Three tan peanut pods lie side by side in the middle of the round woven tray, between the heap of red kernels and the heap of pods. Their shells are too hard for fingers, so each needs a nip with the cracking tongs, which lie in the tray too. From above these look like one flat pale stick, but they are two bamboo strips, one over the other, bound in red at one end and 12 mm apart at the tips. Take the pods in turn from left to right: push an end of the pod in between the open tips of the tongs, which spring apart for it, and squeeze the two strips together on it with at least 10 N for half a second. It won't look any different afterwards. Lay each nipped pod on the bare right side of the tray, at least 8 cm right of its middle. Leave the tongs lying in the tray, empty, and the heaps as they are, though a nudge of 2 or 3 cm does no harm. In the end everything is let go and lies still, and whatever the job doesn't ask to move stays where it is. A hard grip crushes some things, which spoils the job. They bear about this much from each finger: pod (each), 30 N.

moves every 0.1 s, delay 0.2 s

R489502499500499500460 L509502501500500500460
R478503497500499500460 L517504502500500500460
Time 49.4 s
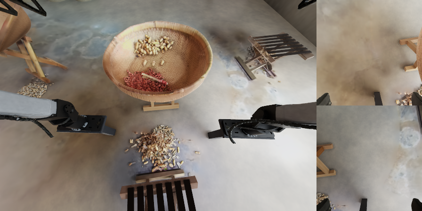C566 R608526338503588548600499496093 L398529345503589546600500494093

R460506494499494501460 L530507503500501500460
R451506490499491501479 L537507504501500500479
R441507488498486502488 L545508506501499500488
R435509488497483502500 L549508507502498499500
R431511488496481503500 L553510508502497499500
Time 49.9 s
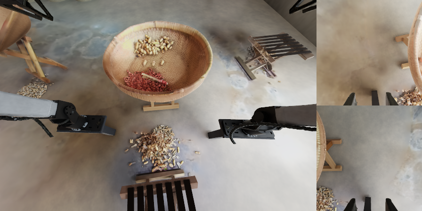C566 R587529336492589546599501515034 L413533346505590543599501487035

R431512488496481503500 L554513510500496499500
R431513490496481503500 L555516512500496500500
R429515492495480502500 L555517513500496500500
R428515493495479502500 L554518512501496499500
R427513493496479503500 L554519512501496499500
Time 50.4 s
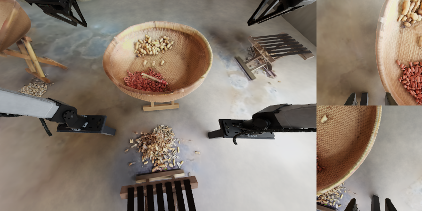C566 R557534330476591535588505547034 L438540348506591540598501481035

R426511493497478504500 L552524512502496499500
R424510492498477506500 L552528512502497498500
R424517492497476507500 L548533511502498498500
R426523492497475507500 L545540509
R431532494497474506500 L539543507501499499500
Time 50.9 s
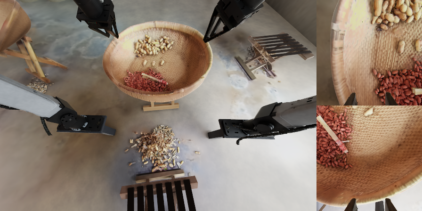C566 R531541326467592522572509569034 L457551350507592539598501480035

R436537495497473507500 L534543507
R449538496498478506500 L527536507502499498500
R460540496498483506500 L522531507503499498500
R473532495499488504500 L516523506503499498500
R480525497500492504500 L512518504503499499500
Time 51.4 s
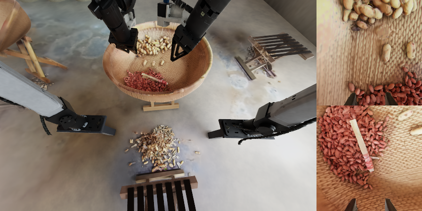C566 R510557325460591507550516585034 L469568351507593537598501479035

R486513498500495503500 L508510503
R491507497499496503500 L505506502
R494504496499497502500 L502504502
R496505495498497501500 L500504501
R498505495498497500500 L499504500
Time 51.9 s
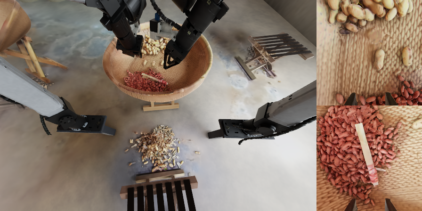C566 R505562325456590507546516587034 L472572352509591539598499479034

R498505494498497500500 L499504499
R499505495498498499500 L499504499
R499504496 L500503499
R500503498 L500502499
hold
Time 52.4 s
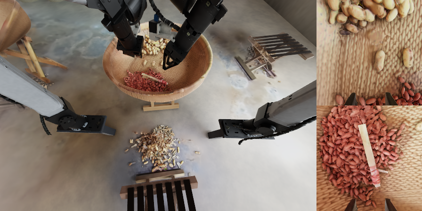C566 R505563324456590505544517588034 L472573352508591540598501480034

hold
hold
R502508501499497501500 L502504505500502500500
R503516502499494503500 L505508509499504500500
R503529504498489506500 L510516514500508500500
R502535507498485509500 L515520517500511499500
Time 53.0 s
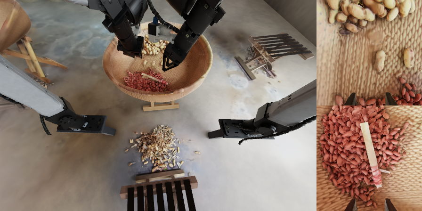C566 R505566323456590502541519589034 L472574353507592540598501480034

R497535509499483512500 L515521517500512498500
R492535507499482514500 L512522515500512497500
R489527503500486512500 L509520510500509497500
R488520501502490510500 L507517507500507497500
R489510502503495508500 L506510506501505497500
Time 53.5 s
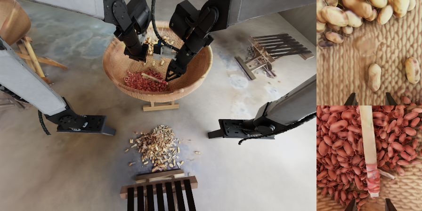C566 R507582323451586488524527593034 L475584357509592537595503469034

R491505503503497506500 L505505505501503497500
R493501504502499504500 L504501505501502497500
R495500503 L503500504
R498500502 L502500503
R499501501 L501501502
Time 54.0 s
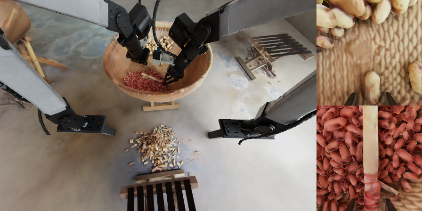C566 R505585324447584488519526595034 L477587358511592539594502467034

R499501501 L501500502
hold
hold
hold
hold
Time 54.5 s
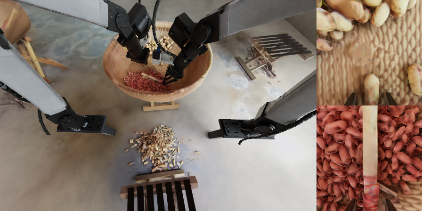C566 R504585324446583488518526595034 L477587358513591538594501466034

hold
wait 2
R500502499500500500495 L501501499500500501494
R500504499500500500495 L502502498500501500494
R500503499500500500485 L502502498500501500488
R500501500500500500487 L502501498500501500490
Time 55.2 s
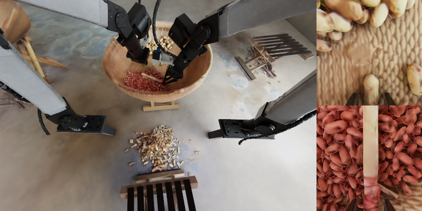C566 R505586323446583487518526595026 L477587358513592538594500466027

R500500501500500500477 L502500498500500500486
R500500501500500500483 L502500498500500500490
R500499500500500500485 L502500499500500500495
R499499500500500500485
R500487500500500500485
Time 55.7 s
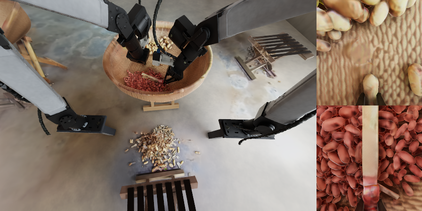C566 R505586323446583487518526595016 L477587358513592538594500466014

R500476501
R500458501508498499490
R499443502516496498490
R501437502527493497490 L501492499
R502436503534492495490 L501485499
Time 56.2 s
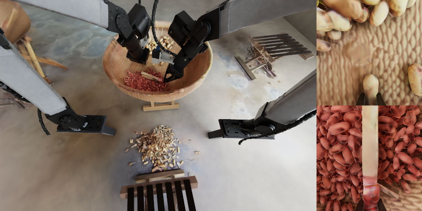C566 R504581323447584488517524596016 L477587358513592538594500466014

R507442505538492493490 L501472498499502499500
R511447509540493491490 L501461498499505497500
R519450511541493491490 L503452491498512494500
R524448513542493492490 L503446484496518491500
R532451513543493493490 L507444474496523489500
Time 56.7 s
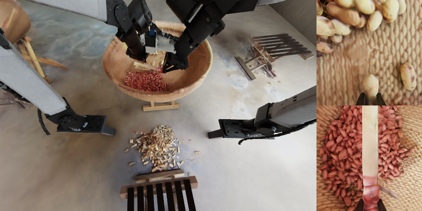C566 R504562321451586515502484599016 L478582357516592535593499462014

R540459512543493493490 L510446468496525487500
R545471512543493492490 L513456458495527487500
R545475513544493493490 L514463453494528487500
R543477514544493495490 L516470450494528487500
R541476514545493496490 L518475446494529486500
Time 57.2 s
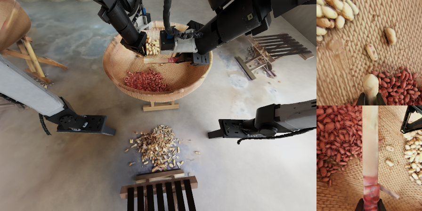C566 R518553322454576546485442580016 L482567348536591522578484440014

R539474514544493498490 L517480443494529486500
R539472514543493499490 L516481443494528486500
R532472514534496500490 L517480444494528486500
R526472514525499502490 L518478445495528485500
R514474512516501503490 L521478449495526485500
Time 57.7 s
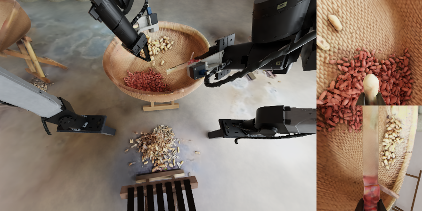C566 R535554322449554567471416545016 L489562330552585500553468421014

R508479509511502503490 L523477454495524486500
R503484506507502503490 L524477464497517489500
R503486505506503503490 L524477473498512491500
R503487505505503504490 L520480482499507493500
R503487504505503504490 L515485489499504495500
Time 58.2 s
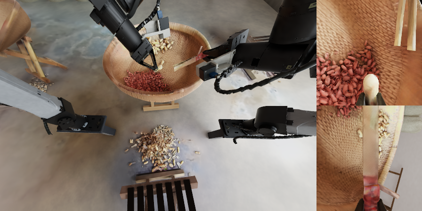C566 R538550324448547572470412535016 L498557314559578482527459413014

R503489504504503504490 L509489493499502496500
R503491503503503503490 L507489496499501496500
R503495503501503501490 L505489497500501496500
R502499502 L505488498500501496500
L505489498500501496500
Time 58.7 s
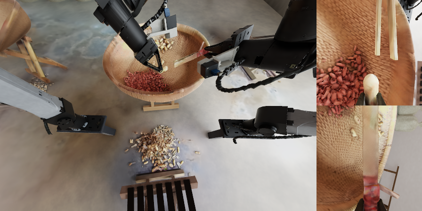C566 R538547325448542575473409533016 L500557312559578480525459412014

L505489498500501496500
L504490498500501496500
L503492498
L501494499
L501495499
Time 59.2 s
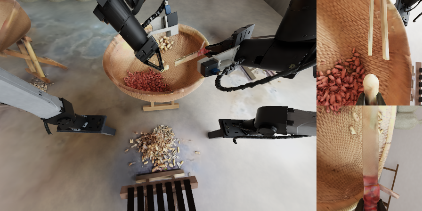C566 R538547325449542575474409533016 L501556312561577480523458412014

L500496500
L500497500
L499497500
R500497500 L499498500
R499497500 L499498500
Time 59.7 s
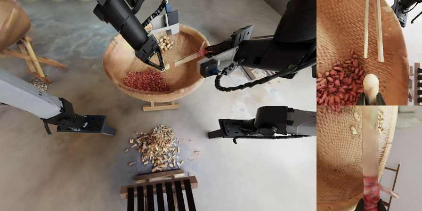C566 R539548325450543575473410534015 L502555312562576479523458412014

R499498499 L499498500
R500500499 L499498500
hold
hold
hold
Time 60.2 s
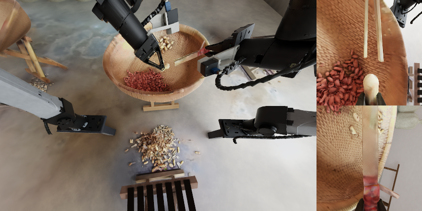C566 R538547325449543575474410534015 L502554312562576480523458412014

hold
L503500501
L507499501
L509498502
L509501501
L505507501498499503500
L503513501498499505500
L502514502498499505500
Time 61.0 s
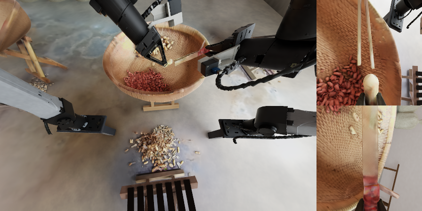C566 R539547325449542575474409533015 L504550312565574481521459411014

L501513502498500504500
L500513502498499504500
L500512502498499504500
L500511501498499504500
L499508501499500503500
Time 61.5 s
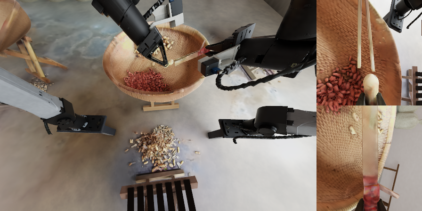C566 R539547325449542575474409533015 L505552312564575480522458412014

L499503501
hold
hold
hold
hold
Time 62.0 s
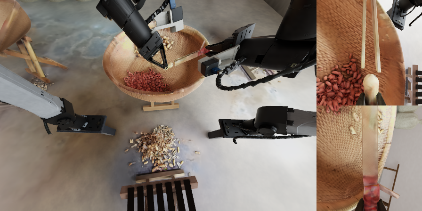C566 R539547325449542575474410533015 L504553312562575479523457413014

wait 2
L495502500
L490503499
L488504497
L487503495
L495497498
L504493500502500497500
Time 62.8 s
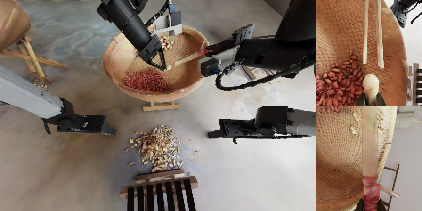C566 R539547325449543575474410533015 L503556311560577478524457413014

L507493502
L509493503502500498500
L508494503
L505499502
L502501499
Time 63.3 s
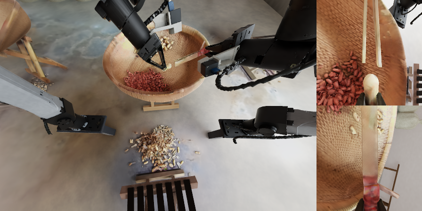C566 R539547325449543575474410533015 L504554312562576480523458412014

L502501499
L502500498
L501501498
L501500498
hold
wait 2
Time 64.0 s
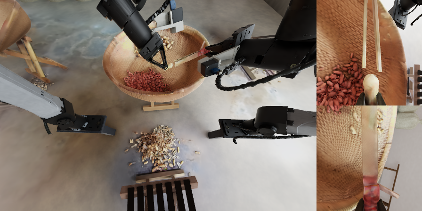C566 R539547325449543575474410534015 L504554312561576480523458412014

L503500501
L506499502
L509499503
L511498504
L510497504
L510497503
L508497502
L507497501
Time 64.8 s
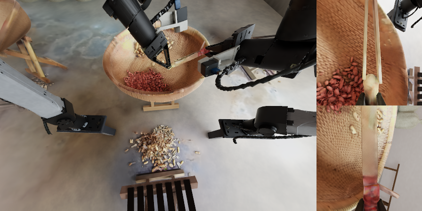C566 R539547325450543575474410533015 L508554314561577480524458412014

L505497501
L503498500
L502498499
hold
hold
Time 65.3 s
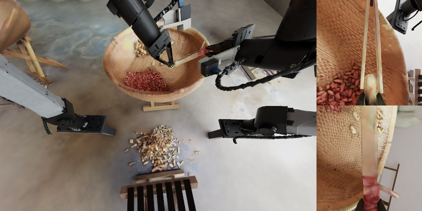C566 R539547325450543575474410533015 L509553314561576480524458412014

hold
L501498499
hold
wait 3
L501499499500500499533
L501499499500500499533
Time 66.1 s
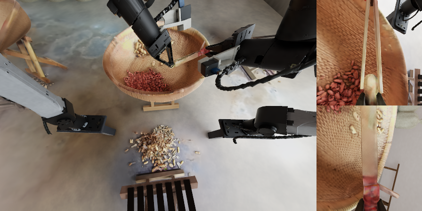C566 R539547325450542575474410533015 L509553314561577480524458412014

L505499501500500499519
L508500503
L512501504
L514504504
L512505503
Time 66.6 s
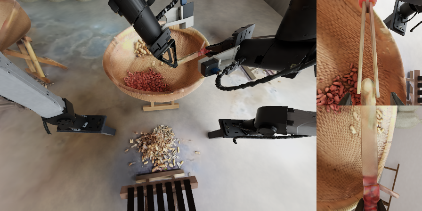C566 R539547325450542575474410533015 L512552314562576480523459412046

L509504503
L505503503499499501482
L502502502499499501482
L499503502499499501478
L498504501499500501487
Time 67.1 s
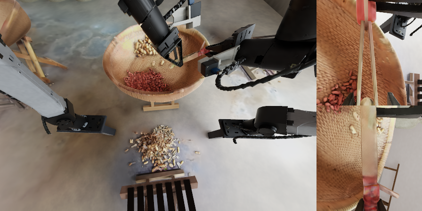C566 R539547325450543575474410533015 L516553315562575480522458412029

L499503500499500501493
L499503500499500500495
L499503500499500500495
L499503500
L499503500499500500506
L499502500
L499503500
L499502499
L499502499
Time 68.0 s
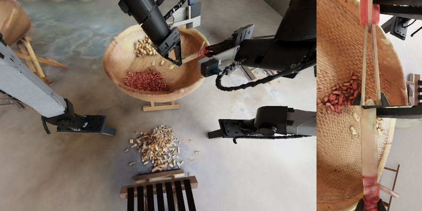C566 R539547325449543575473410534015 L516553315562576480523458412021

L499501499
R499498501
R499498501
R499498501
R499498501
R500498501
R500498501 L499500499500500501518
R500498500 L499500499500500501518
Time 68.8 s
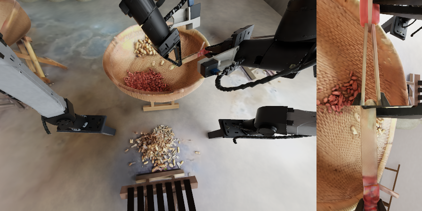C566 R539548325449543575473410534015 L516553315562575480523458412024

L494501500500500501512
L489502502
L484502500
L481498499503499499500
L483489500505499497500
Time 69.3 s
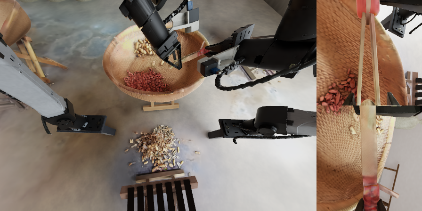C566 R538547325449542575474409533015 L514557313560577476524455414038

L488484501506499495500
L494484504506500495500
L497489506505500496500
L499491506505500497500
L499491506505500497500
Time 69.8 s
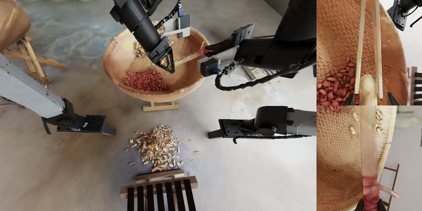C566 R538547325449542575474409533015 L509556312560577476524455414038

L500491505505500497500
L500491505505499497500
L500491505504499497500
L499493505504499498500
L499496505503499499500
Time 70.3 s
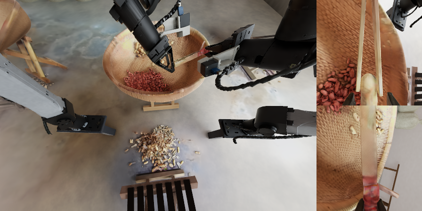C566 R539547325449543575474410534015 L509555312561576477523455413038

L500500504
L500502502
hold
hold
hold
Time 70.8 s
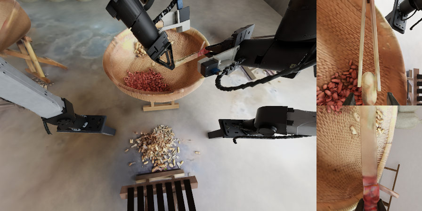C566 R539547325449543575473410534015 L509554313562576480523458412038

hold
hold
L500500499500500500482
L500500499500500500482
L500500500500500500480
L500500500500500500490
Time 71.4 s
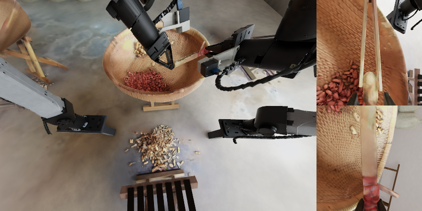C566 R539547325449543575473410534015 L509554313562576480523458412021

L500499500500500500494
hold
L495500498
L490501497
L481503495499500500507
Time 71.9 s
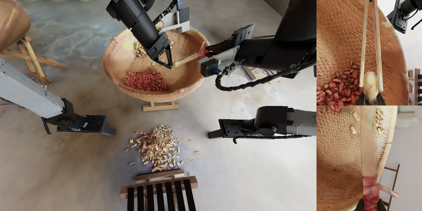C566 R539547325449543575473410534015 L509554313562576480523458412014

L476503495
L473503499
L473502503
L476501518501502499500
L479502532502503500500
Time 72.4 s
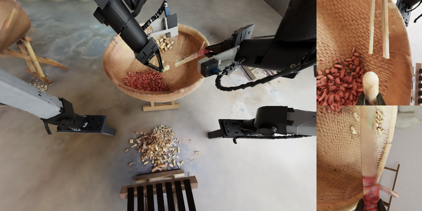C566 R539547325449543575473410534015 L498557313561577482526459413014

L489508546505504504500
L499513554508506507500
L523525548511507510500
L537535540513507513500
L549539532514505514500
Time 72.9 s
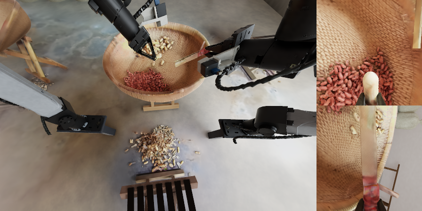C566 R539547325449543575473410534015 L496558332559580489526467409014

L557539526515504514500
L554541523515503514500
L549542524515501514500
L533547519512500513500
L520551514509499511500
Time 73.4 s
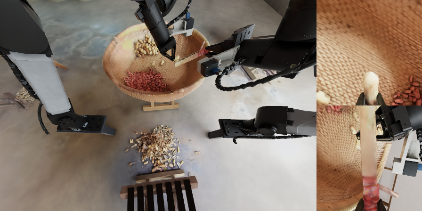C566 R539547325449543575473410534015 L519571343548588501523489403014

L506548508505499509500
L504541506503500505500
L502533503501500503500
L502529501
L503522501
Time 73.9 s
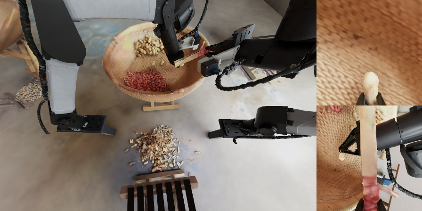C566 R539547325449543575473410534015 L523584346540591508524498403014

L502519500
L501518499499501503515
L500518499499501503515
L500510498499501503510
L500502498499500504500
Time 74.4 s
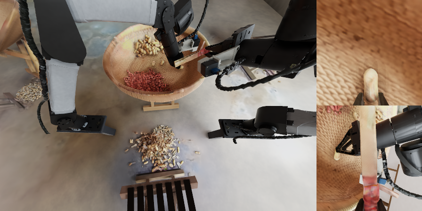C566 R539547325449543575473410534015 L524584347542590509524499403028

L496487499499492503500
L493472500499484503500
L483471499498474502506
L475468500498467501506
L465472502499462500500
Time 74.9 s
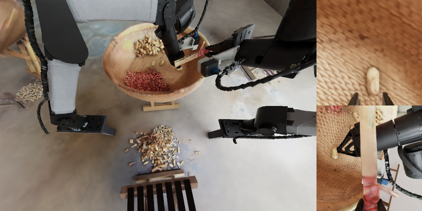C566 R539547325449543575473410534015 L523582348538592513534500406031

L460477506500459500500
L458486507500458500500
L460491509501457499500
L459494509502457499500
L460492510503457498500
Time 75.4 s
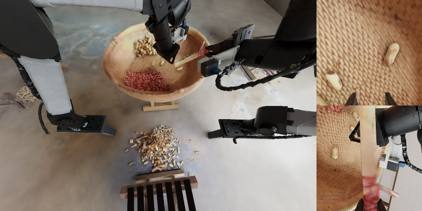C566 R539547325449543575473410534015 L508577347524593527574501433033

L460490510503457497500
L459490510503458497500
L461491509503466498500
L463492509502474499500
L473493506502484500500
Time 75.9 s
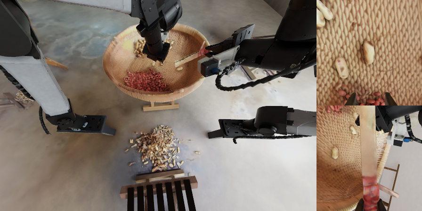C566 R539547325449543575473410534015 L496576349512592537595501468033

L483493504502490501500
L489493502502494501500
L491494501501496501500
L492494501501496501500
L492494500501497501500
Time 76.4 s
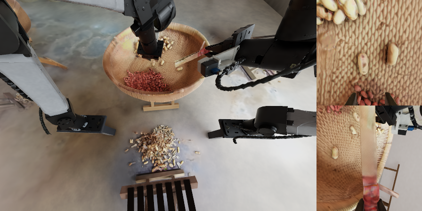C566 R539547325449543575473410534015 L492576350508592539598500479033

L492494500501497501500
L494495500
L496498501
L498501501
L499502500
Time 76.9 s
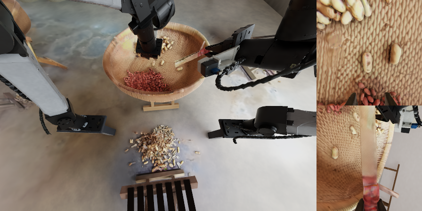C566 R539547325449543575473410534015 L490574350507591540598501482033

hold
hold
L501502500
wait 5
L501508506
L502514512500499500500
L503524517500497500500
L504535519499496501500
L504538514
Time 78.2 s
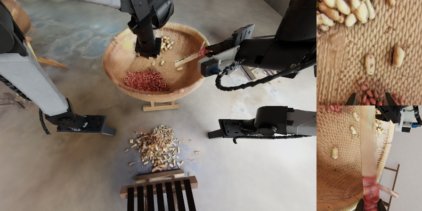C566 R539547325449543575474410534015 L489577353506591540599501484033

L504535509
L504524505
L505516505
L505510504
L503509503
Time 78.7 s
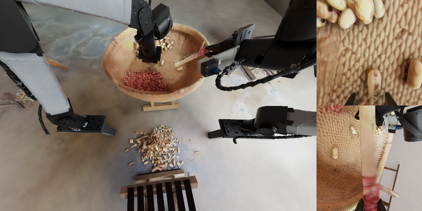C566 R539547325449543575474410534015 L489585356504592540599502486033

L502509502
L501509502
L501509502
L501509501
L501508501
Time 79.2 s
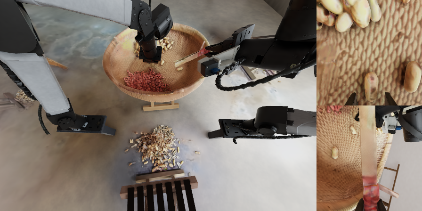C566 R539547325449543575474410534015 L490586356505591540599501486033

L501505501
hold
hold
hold
hold
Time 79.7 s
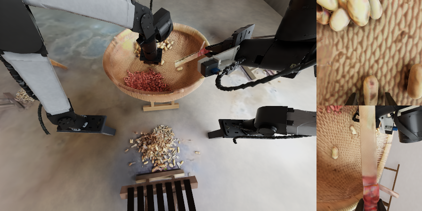C566 R539547325449543575474410534015 L490588356504592540599502486033

hold
L500499500500500500486
L500499500500500500486
L500499500500500500483
L500500500500500500490
L500500500500500500494
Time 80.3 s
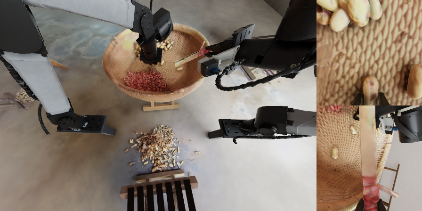C566 R539547325449543575474410534015 L490588356504592540599502486016

L500499500
L500488499
L500477499500501499500
L501461495499509496500
L502448491498517492500
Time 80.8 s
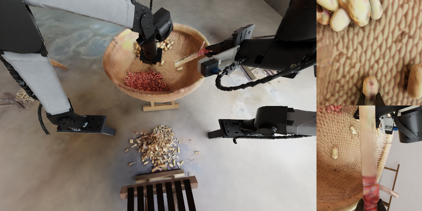C566 R539547325449543575474410534015 L490587356504592539599502486013

L503441480496526489500
L506435472496532485500
L508443460495537484500
L509457450494539485500
L509472441493540486500
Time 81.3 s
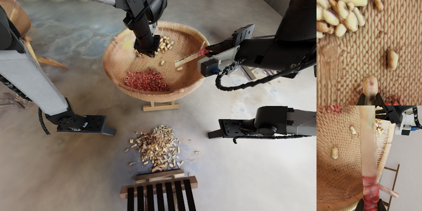C566 R539547325449543575474410534015 L491568351527591532591488460013

L510478437493541485500
L512479436494541484500
L514476437495541481500
L517474437496541480500
L518473435496541479500
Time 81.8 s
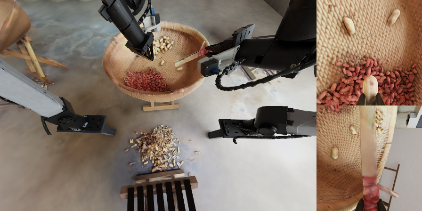C566 R539547325449543575474410534015 L491564333545589509568472432013

L524472440496536481500
L528471445497530483500
L526474457498521486500
L523475469499514489500
L517478482500508491500
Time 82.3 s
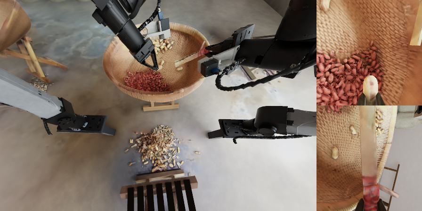C566 R539547325449543575474410534015 L498560315556581484535460415013

L512480489501506492500
L509485491500505493500
L508486491500504494500
L508486491500504494500
L508486491500504494500
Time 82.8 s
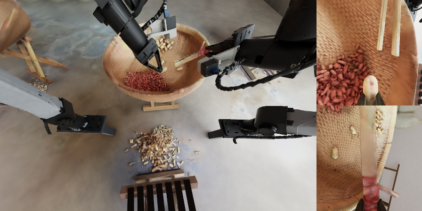C566 R539547325449543575474410534015 L500557312558580483531459414013

L507487493500504494500
L504489496500503495500
L502492498501502497500
L500494499
L499495500
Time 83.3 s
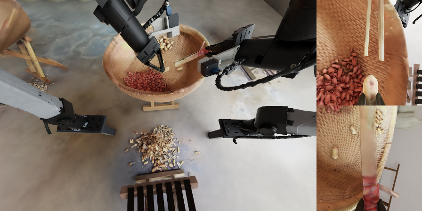C566 R539547325449543575474410534015 L502555310561577480527457414013

L499497499
L499498499
hold
hold
hold
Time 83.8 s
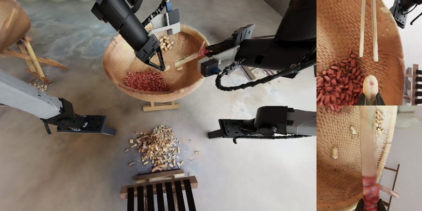C566 R539547325449543575474410534015 L502554310562576481525458413013

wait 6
L503501503
L507501504
L509502505
L509506505
L505512504498499503500
L503513503498499503500
L501512502498499503500
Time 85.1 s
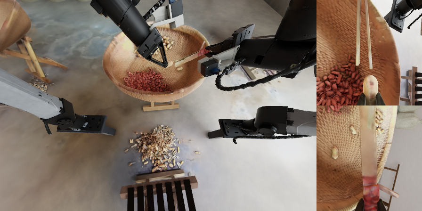C566 R539547325449543575474410534015 L505551311563575481524458412013

L501511502498499503500
L501511502498499503500
L501511502498499503500
L501511502498499503500
L501507502
L500504501
hold
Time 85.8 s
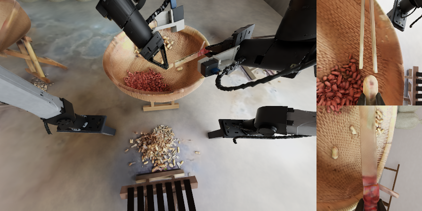C566 R539547325449543575474410534015 L505554311562576480525458413013

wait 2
L494501500
L489502500
L487502499
L487500497
L495493499
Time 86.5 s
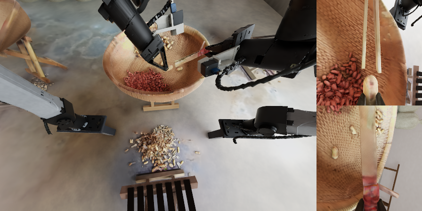C566 R539547325449543575474410534015 L504556311560577479526457414013

L503491500502501497500
L507492502502501497500
L509491503502501497500
L507493504
L505497502
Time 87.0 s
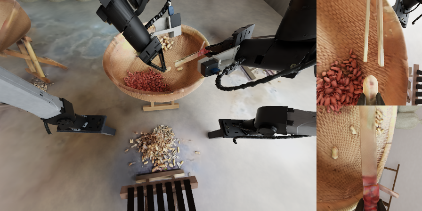C566 R539547325449543575474410534015 L504555311561577480526457413013

L503498501
L502498501
L502498501
L502498501
L502498501
L502498501
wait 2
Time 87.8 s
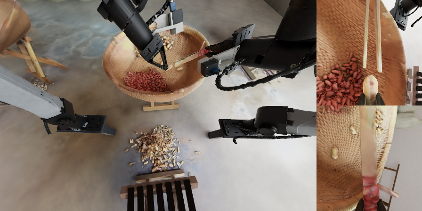C566 R539547325449543575474410534015 L505554312561576480526457413013

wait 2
L503500501
L506500501
L509499502
L510499502
L510498501
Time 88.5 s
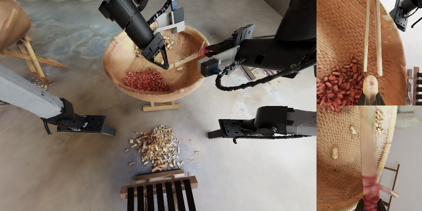C566 R539547325449543575474410534015 L506554313562576481525457413013

L509499500
L509498500
R498500499 L508499500
L505499499
L502499498
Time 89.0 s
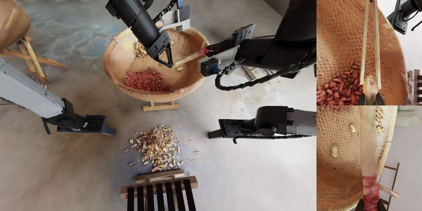C566 R539547325450543576473410533015 L510554314562576481524458413013

L501500498
L501500498
L501500498
hold
L500500499499499501534
L500500499499499501534
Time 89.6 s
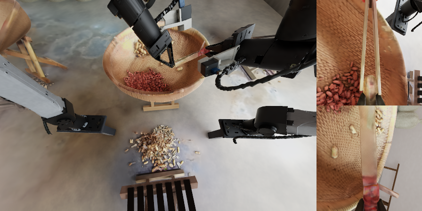C566 R539547325450542575474410533015 L510553314562576481524458413013

L504500500499500500520
L507502502
L511503504
L514503504
L511502503
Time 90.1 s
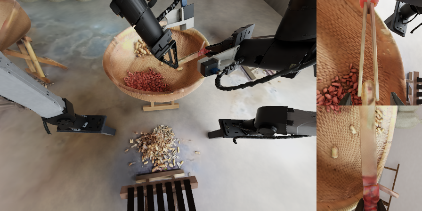C566 R539547325450543575473410533015 L513553314562576481525458413046

L508502502
L502502501500499501482
L500501501500499501482
L499501501500499501477
L499501501500500501486
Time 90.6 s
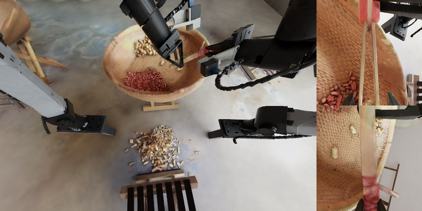C566 R539547325450543575473410533015 L516554315562576480524457413029

L499500500500500501492
L499500500500500500495
hold
hold
L499500500500500500506
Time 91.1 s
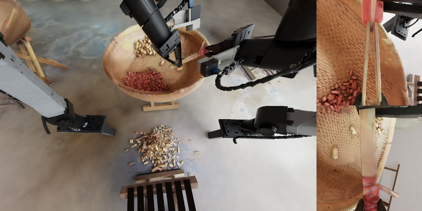C566 R539547325449543575474410534015 L516554315561577481526458413019

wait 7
L499500500500500500520
L499500500500500500520
L494501499500500500512
L488501499
L483500497
L482494496
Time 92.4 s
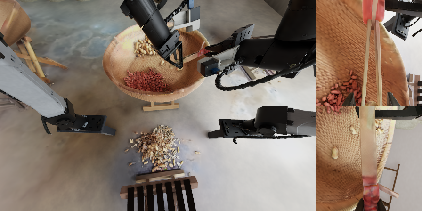C566 R539547325449543575474410534015 L515556314560577480527457414038

L484489498502500497500
L487490499502500496500
L493492501501500497500
L496494501
L499494502
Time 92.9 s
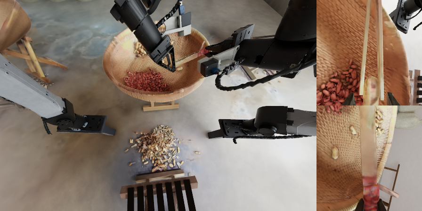C566 R539547325449543575474410534015 L509556312560578480527457414038

L499494502
L499494502
L499494502
L499494501
L499494500
L500495500
L500497500
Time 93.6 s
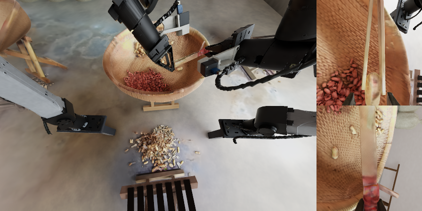C566 R539547325449543575474410534015 L509555313561577480526457413038

hold
hold
hold
L500500500500500500481
L500500500500500500481
L500500500500500500480
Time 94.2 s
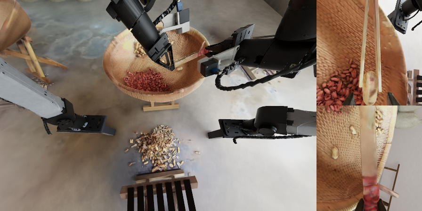C566 R539547325449543575474410534015 L509555313561577480526457413025

L500500500500500500490
L500500500500500500495
hold
L495501499
L490502497
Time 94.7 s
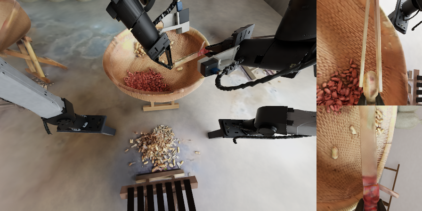C566 R539547325449543575474410534015 L508555313561576481526457413012

L481504495
L475506494
L472507498
L471508502
L477510518501501501500
L482512532502502501500
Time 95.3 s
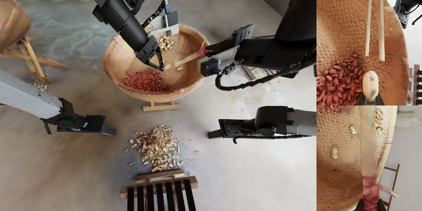C566 R539547325449543575474410534015 L499555312562576481526457414012

L501519544507503504500
L517526550510504507500
L535533550513505509500
L541538550515504511500
L543538551517503512500
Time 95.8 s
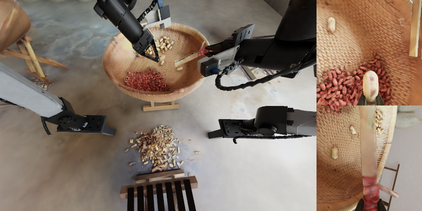C566 R539547325449543575474410534015 L501559329561578487525465410012

L545538551518503512500
L541540547518502512500
L536544544517502513500
L523551532513501512500
L515555522510500511500
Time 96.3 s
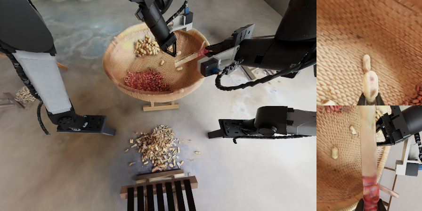C566 R539547325449543575474410534015 L521571352554584504524490403012

L504553510505500509500
L503547506504500506500
L502539502502500505500
L502534501501499505500
L502527500501499504500
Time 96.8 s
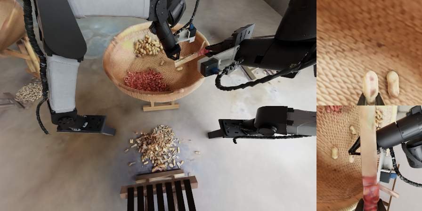C566 R539547325449543575474410534015 L523583356550586509523497403012

L500524498500499504500
L499524497500500505517
L499521497500500505517
L500512497500500505510
L499503497499499505500
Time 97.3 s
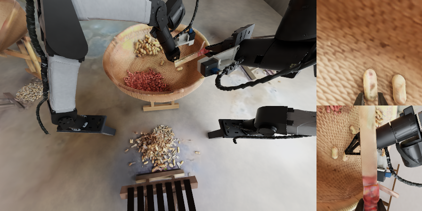C566 R539547325449543575474410534015 L524584357550586510523498403027

L497491497498491505500
L494480498498482505500
L486479496497472506507
L479477495496465506507
L471476495497461504500
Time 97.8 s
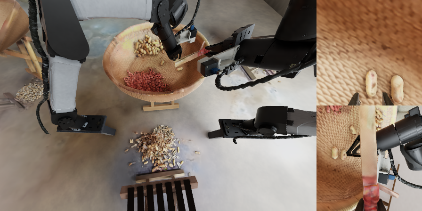C566 R539547325449543575474410534015 L523582356546588514533498406030

L465477496498458504500
L460486497498457504500
L461493498498456504500
L459500496498456505500
L459500496498456505500
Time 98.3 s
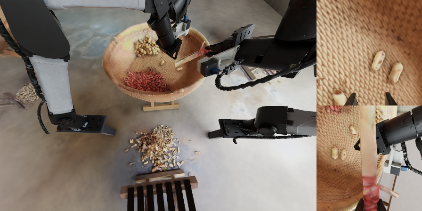C566 R539547325449543575474410534015 L514575354532590529570497429034

L461498497499464504500
L463496499500471503500
L472495500501481502500
L481494501502487502500
L487494501502492502500
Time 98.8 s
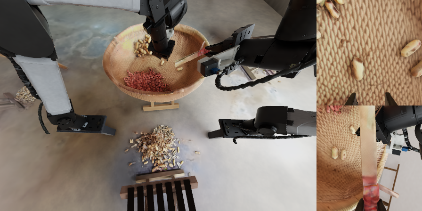C566 R539547325449543575474410534015 L503576352516592535592499460034

L489496501502494502500
L489496501502495503500
L489496500502496503500
L491495500501497502500
L493496500
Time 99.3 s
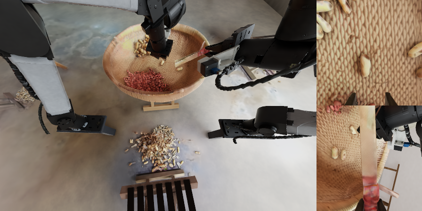C566 R539547325449543575474410534015 L502576352514592537594500465034

L496498500
hold
L500502500
L501502500
L501502500
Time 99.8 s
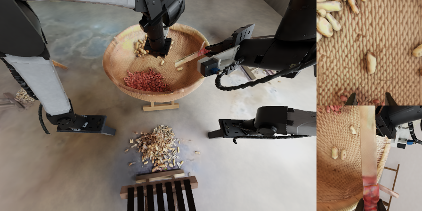C566 R539547325449543575474410534015 L500574352512592538594501467034

L501502500
L501502500
L501502500
L501502500
L501501500
L501501500
L504508505
L506514511500499500500
L508524515500497500500
L509534519500496500500
L507535517500497500500
L506531514501497499500
L504523510
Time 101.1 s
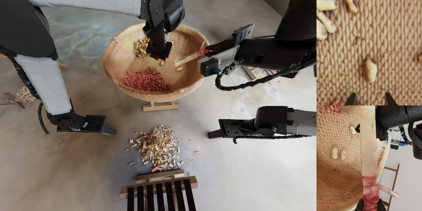C566 R539547325449543575474410534015 L502582355511592537595502468034

L503519507
L502515506
L500513505
L500512504
L499512504
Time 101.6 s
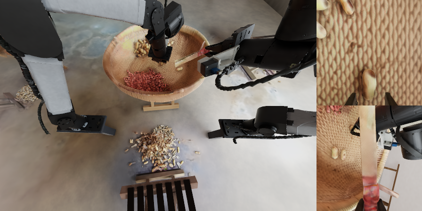C566 R539547325449543575474410534015 L503585357513591539595500468034

L498512504
L498512503
L498510503
L498506502
L499502502
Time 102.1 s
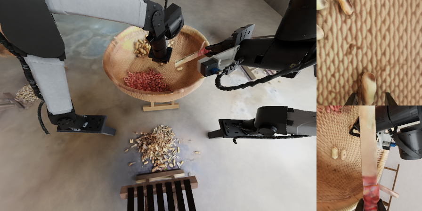C566 R539547325449543575474410534015 L503587357512592538595501469034

hold
hold
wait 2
L500500495500501500495
L500501491500501500495
L500500491500501500487
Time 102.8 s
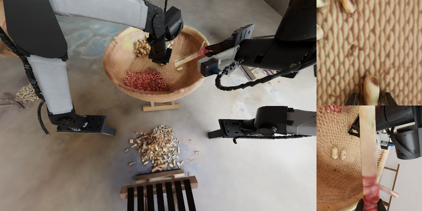C566 R539547325449543575474410534015 L502588358511592538595501470033

L500499492499501500490
L501499492499501500485
L502500492498501499490
L502499492498502499495
L502499492
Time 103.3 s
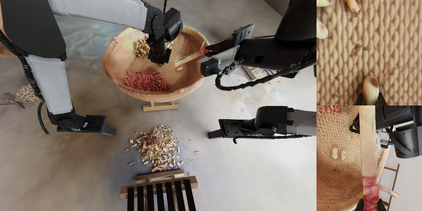C566 R539547325449543575474410534015 L501589358510591540596503471014

L502488492498502499500
L502476492498502499500
L501458488496510496500
L501440486495518491500
L500430478495526486500
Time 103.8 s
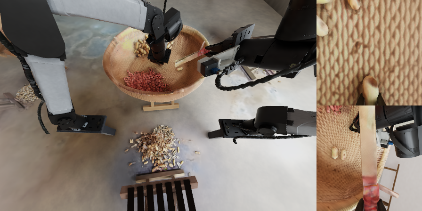C566 R539547325449543575474410534015 L501588356510593537595502470014

L499426470495532482500
L496440459495535482500
L495458449493537483500
L497472441493539484500
L500475439493539482500
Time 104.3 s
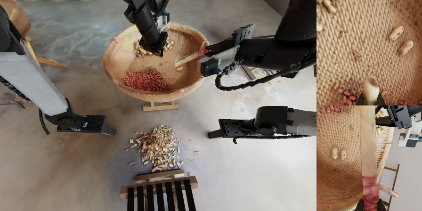C566 R539547325449543575474410534015 L498566341538591518576480438014

L502473439494539479500
L503469439495539477500
L511467444496534479500
L517467449498528481500
L521471461499520485500
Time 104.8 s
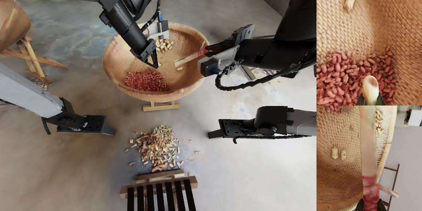C566 R539547325449543575474410534015 L495562321554584491545462419014

L518475471500512489500
L513479485501507492500
L509480494502504492500
L507480498502503493500
L507481499502502493500
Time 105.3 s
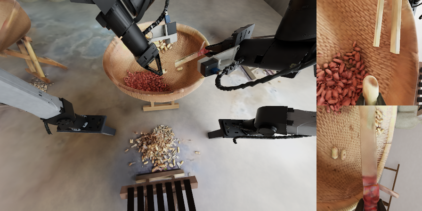C566 R539547325449543575474410534015 L500559310557580480530458414014

L507481499502502493500
L507481499502502493500
L506481500502502493500
L505484500502502494500
L503491500501501496500
L501498500
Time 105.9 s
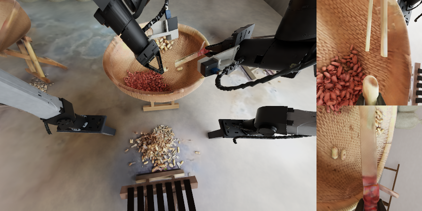C566 R539547325449543575474410534015 L501555310561577481527457414014

hold
L500503500
L499503500
L499503500
L499503500
L499503500
L499503500
L499503500
L499503500
L503503502
L507504504
L509504505
L511504506
L509502506
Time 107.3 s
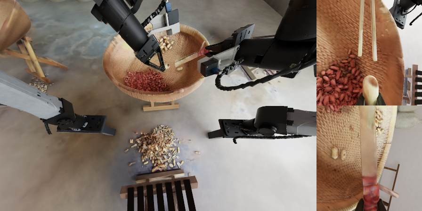C566 R539547325449543575474410534015 L502554310562576480525457413014

L507500504
L505500503
L505500503
L505500503
L505500503
L504500502
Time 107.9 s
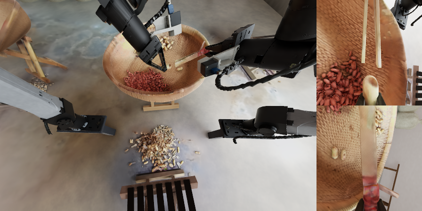C566 R539547325449543575474410534015 L504555311562576480526457413014

L502501502
hold
hold
hold
hold
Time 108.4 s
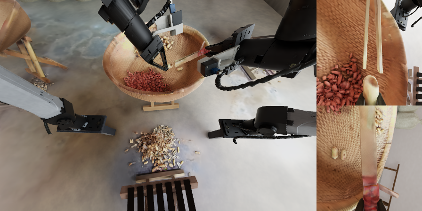C566 R539547325449543575474410534015 L505555312562576480525457413014

L503499501
L506499502
L508499502
L508500501
L507500501
L508500502
L508499502
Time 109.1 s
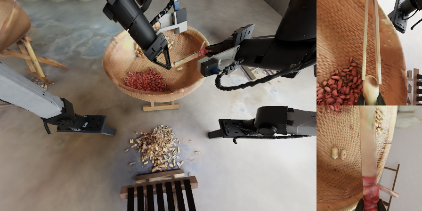C566 R539547325450543575473410534015 L507555313562576480525457413014

L509498501
R498499500 L507497500
R498499500 L504497499
R499499500 L502498499
L502498499
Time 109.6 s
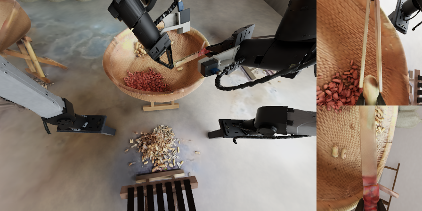C566 R539547325450543575473410534015 L510555314561577481525458413014

L502498499
L502498499
L501499499
hold
hold
L501499499500500500533
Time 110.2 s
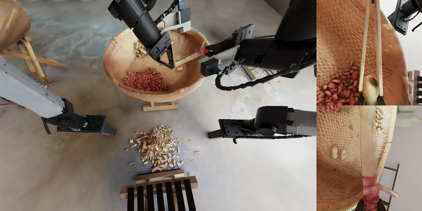C566 R539547325450542575474410533015 L510554313561577481526457413014

L501499499500501500533
L504499501500501500519
L507501504
L510503505
L511504504
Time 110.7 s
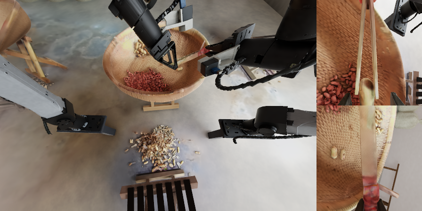C566 R539547325450542575474409533015 L512553314563576481525458413046

L509503503
L506503502
L501503500499499502482
L497504499499499503482
L496505499499499503478
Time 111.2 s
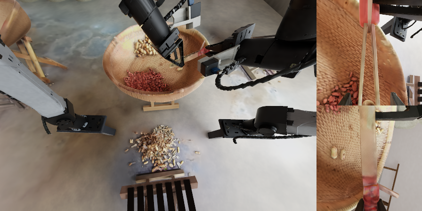C566 R539547325450542575474409533015 L517553315563575481524458412039

L496505500499499503488
L496504499499500502493
L497503499499500502495
L497503499
L497503499
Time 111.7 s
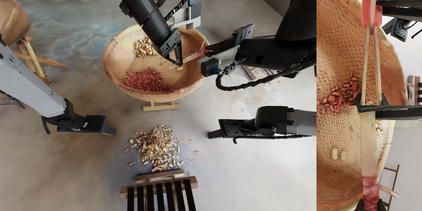C566 R538547325449542575474410534015 L516553315563576481525458413021

L497503499499500502506
L497503499
L497503499
L497503499
L497503499
L497503499
L497503499
L497502499
L498502500
L498502500
L498502500
L498502500
L498502499
L498502499
L498502499
L498502500
L499502499
L499502499
L499501499500500501518
L499501500500500501518
L495500501500500499512
R498501499 L497496504503500495500
R498501499 L493494502503500494500
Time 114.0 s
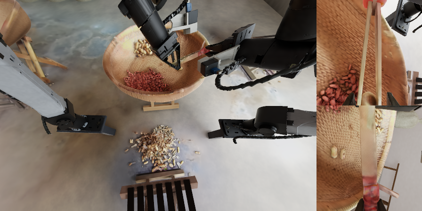C566 R539547325450542576474409533015 L513556313558579478528456414038

R498501499 L492487502504500492500
R497501498 L495477503506499489500
R497501498 L499473504506500488500
R498501499 L504475505506500488500
L508479507505500489500
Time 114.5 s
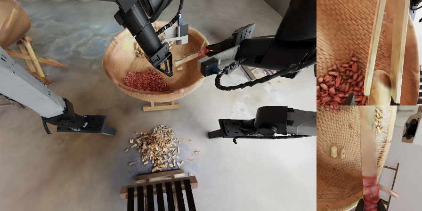C566 R539547325450542576474409533015 L507560311554581477530456415038

L508481507505500490500
L509480507505500490500
L509480506505500490500
L509480506505500490500
L508482506504500491500
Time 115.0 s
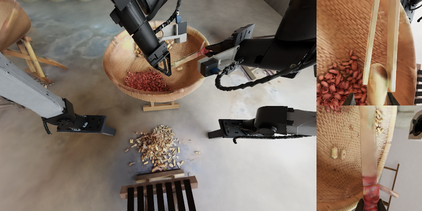C566 R539547325450543575473410533015 L507559311555580477529456415038

L507486505503500493500
L505493503502500496500
L503498501
hold
hold
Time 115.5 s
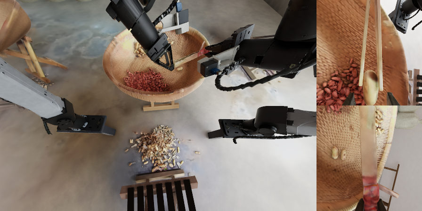C566 R539547325450543575473410533015 L509555313562576481525457413038

hold
hold
L500501499500500501482
L500501499500500501482
L500501500500500501480
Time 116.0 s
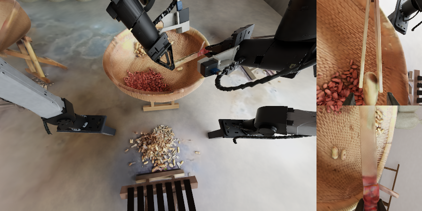C566 R539547325450543575473410533015 L509555313562576481525457413031

L499501500500500501490
L499501500500500501494
hold
L494502499
L489503498
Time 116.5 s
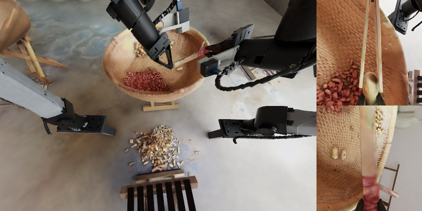C566 R539547325450543575473410533015 L509555313562576481525457413013

L481504496
L475504494
L471503500
L470503505
L478506523501500498500
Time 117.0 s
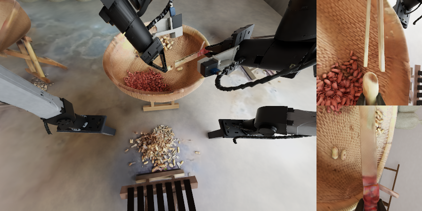C566 R538547325449543575473410533015 L501557311560577480526458413013

L484509537502501499500
L503515551507502501500
L520522559511504503500
L536527562514505503500
L540530564517504504500
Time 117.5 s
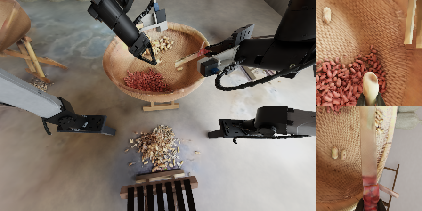C566 R538547325449543575473410533015 L497559327561578486528462412013

L542529566519503504500
L543528570520501504500
L543529568520501504500
L541533564519501505500
L530541550516500505500
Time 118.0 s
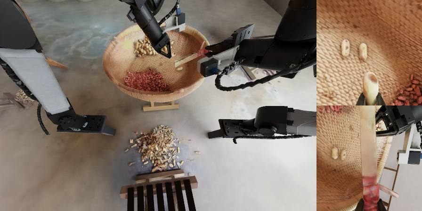C566 R538547325449543575473410533015 L515569350558582499524482405013

L521547538513500505500
L509547523508500504500
L507541517506500502500
L505530512504499500500
L504525508
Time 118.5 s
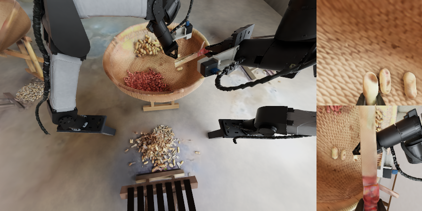C566 R538547325449543575473410533015 L522583363554584509523496403013

L503521507
L502518505
L501518504501499502516
L500519504500499502516
L500518504500499502510
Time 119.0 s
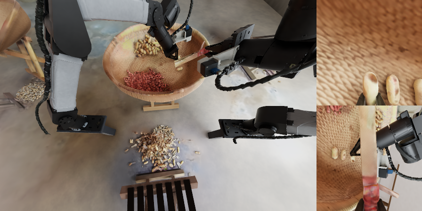C566 R538547325449543575473410533015 L523585364556582511523498403018

L499519503
L499517501
L499512501
L500504501
L500504502
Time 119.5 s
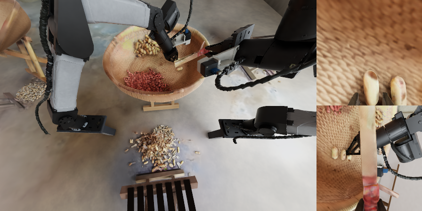C566 R538547325449543575473410533015 L523588364554583511523498403028

L500504502
L500504501
L500504500
L500504500
L499504500
L499503500
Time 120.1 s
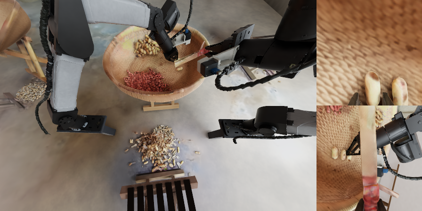C566 R538547325449543575473410533015 L523588365555583512523499403028

L500503500
L500503499
L500503500
L499503500
L500503500
L500503500
L500492500
L499481500
L498463499499499501500
L496444498499497501500
L487424496500491500500
L476413494499485500500
R493499506 L454419490498479501500
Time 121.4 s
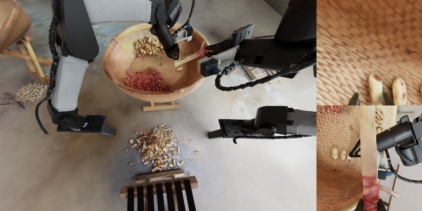C566 R538547325449543575473410533015 L523579367552584514527499404028

R487499513498500500490 L440413489499476500500
R476497523491503501490 L427417486501475499500
R468490530485504502490 L421426489502474497500
R460485534478507504490 L416445490501473498500
R460490534472508504490 L418457490501473498500
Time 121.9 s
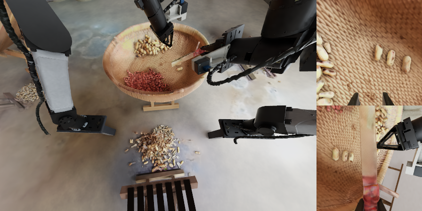C566 R533549332453550573472413541015 L505561363543587522549498413028

R460495532468509504490 L420461489502474498500
R462504530464510502490 L421460488503475498500
R464513526462510500490 L423459488503476497500
R465519524460509499490 L424460487503476497500
R471532518459509498490 L432466485503481498500
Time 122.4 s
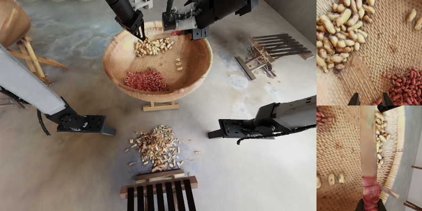C566 R513543351458569559483430570015 L474554359531589533573500432028

R475543512458509497490 L441471484502485498500
R485558500457509496490 L456476485502491498500
R491565492456509497490 L467478486502495498500
R501570483457509497490 L480481487502498498500
R504568479460509497490 L488482487503499498500
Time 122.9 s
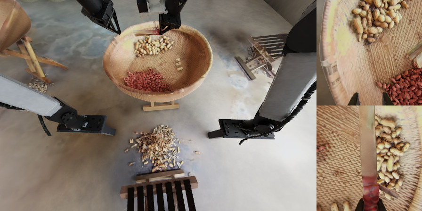C566 R499557365463588530494465594015 L453548358523589538585500447028

R505562477469506498490 L492482488503500497500
R502554479479503499490 L493481488503500497500
R501543482487501500490 L494480489504500497500
R498534488493500501490 L494480489504500497500
R495517494497500503490 L495481491504500497500
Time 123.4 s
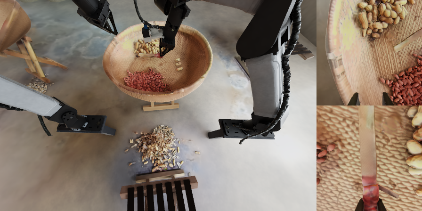C566 R502584361470595502502499600015 L452547357523590538586500448028

R495506496499500504490 L496487494503500497500
R495502496499499503490 L499495497
R495502495
R496502495498499501522 L502502500
R498502492497499500522 L502501501
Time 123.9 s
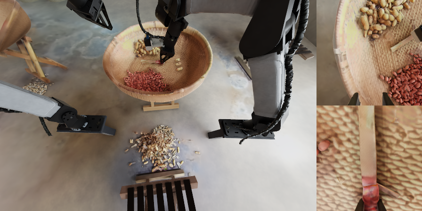C566 R501587362467594503503498600017 L450543355525588541586500448028

R500503490496499499518
R501503489495499499500
R502492490495499499500
R502480492496499499500
R505460493
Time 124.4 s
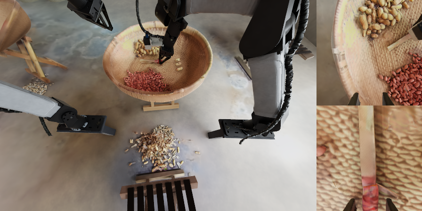C566 R500587362466594503503498600036 L450543354525588541586499448028

R508447493
R516448489497500498500
R523454484495499497500
R526471483493499495500
R526481485493499495500
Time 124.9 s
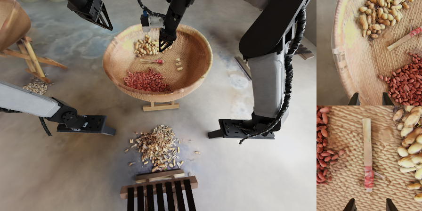C566 R501565361462592506503495600036 L450543355525588541586499448028

R519494488494499495500
R512504490495498495500
R506506494496498497500
R504505497498498498500
R503504498
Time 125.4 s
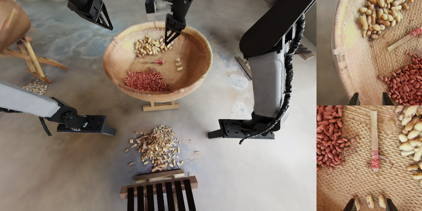C566 R507559358465594502504499600036 L450543355525588541586499448028

R502504499
R502504499
R502503499
R501503500
R501503500
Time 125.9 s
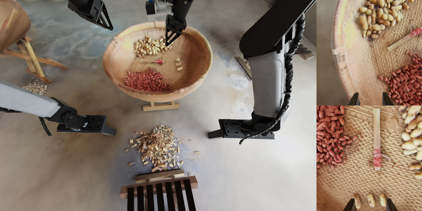C566 R507559357466594501502500600036 L451543355525588541586499448028

R500503500
hold
hold
hold
hold
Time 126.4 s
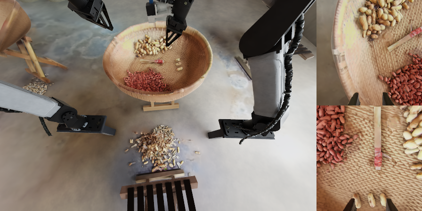C566 R507559357466594501502500600036 L451543355525588541586499448028

hold
hold
hold
hold
hold
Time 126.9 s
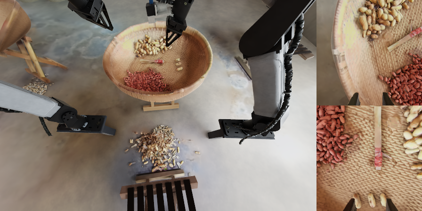C566 R508560357466594500502500600036 L451543355525588541586499448028

hold
hold
hold
hold
hold
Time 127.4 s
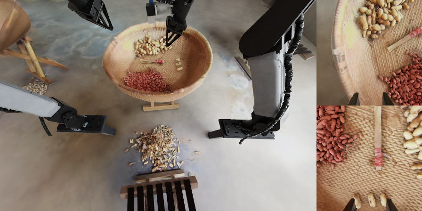C566 R508560357466594500502500600036 L451543355525588541586499448028

done
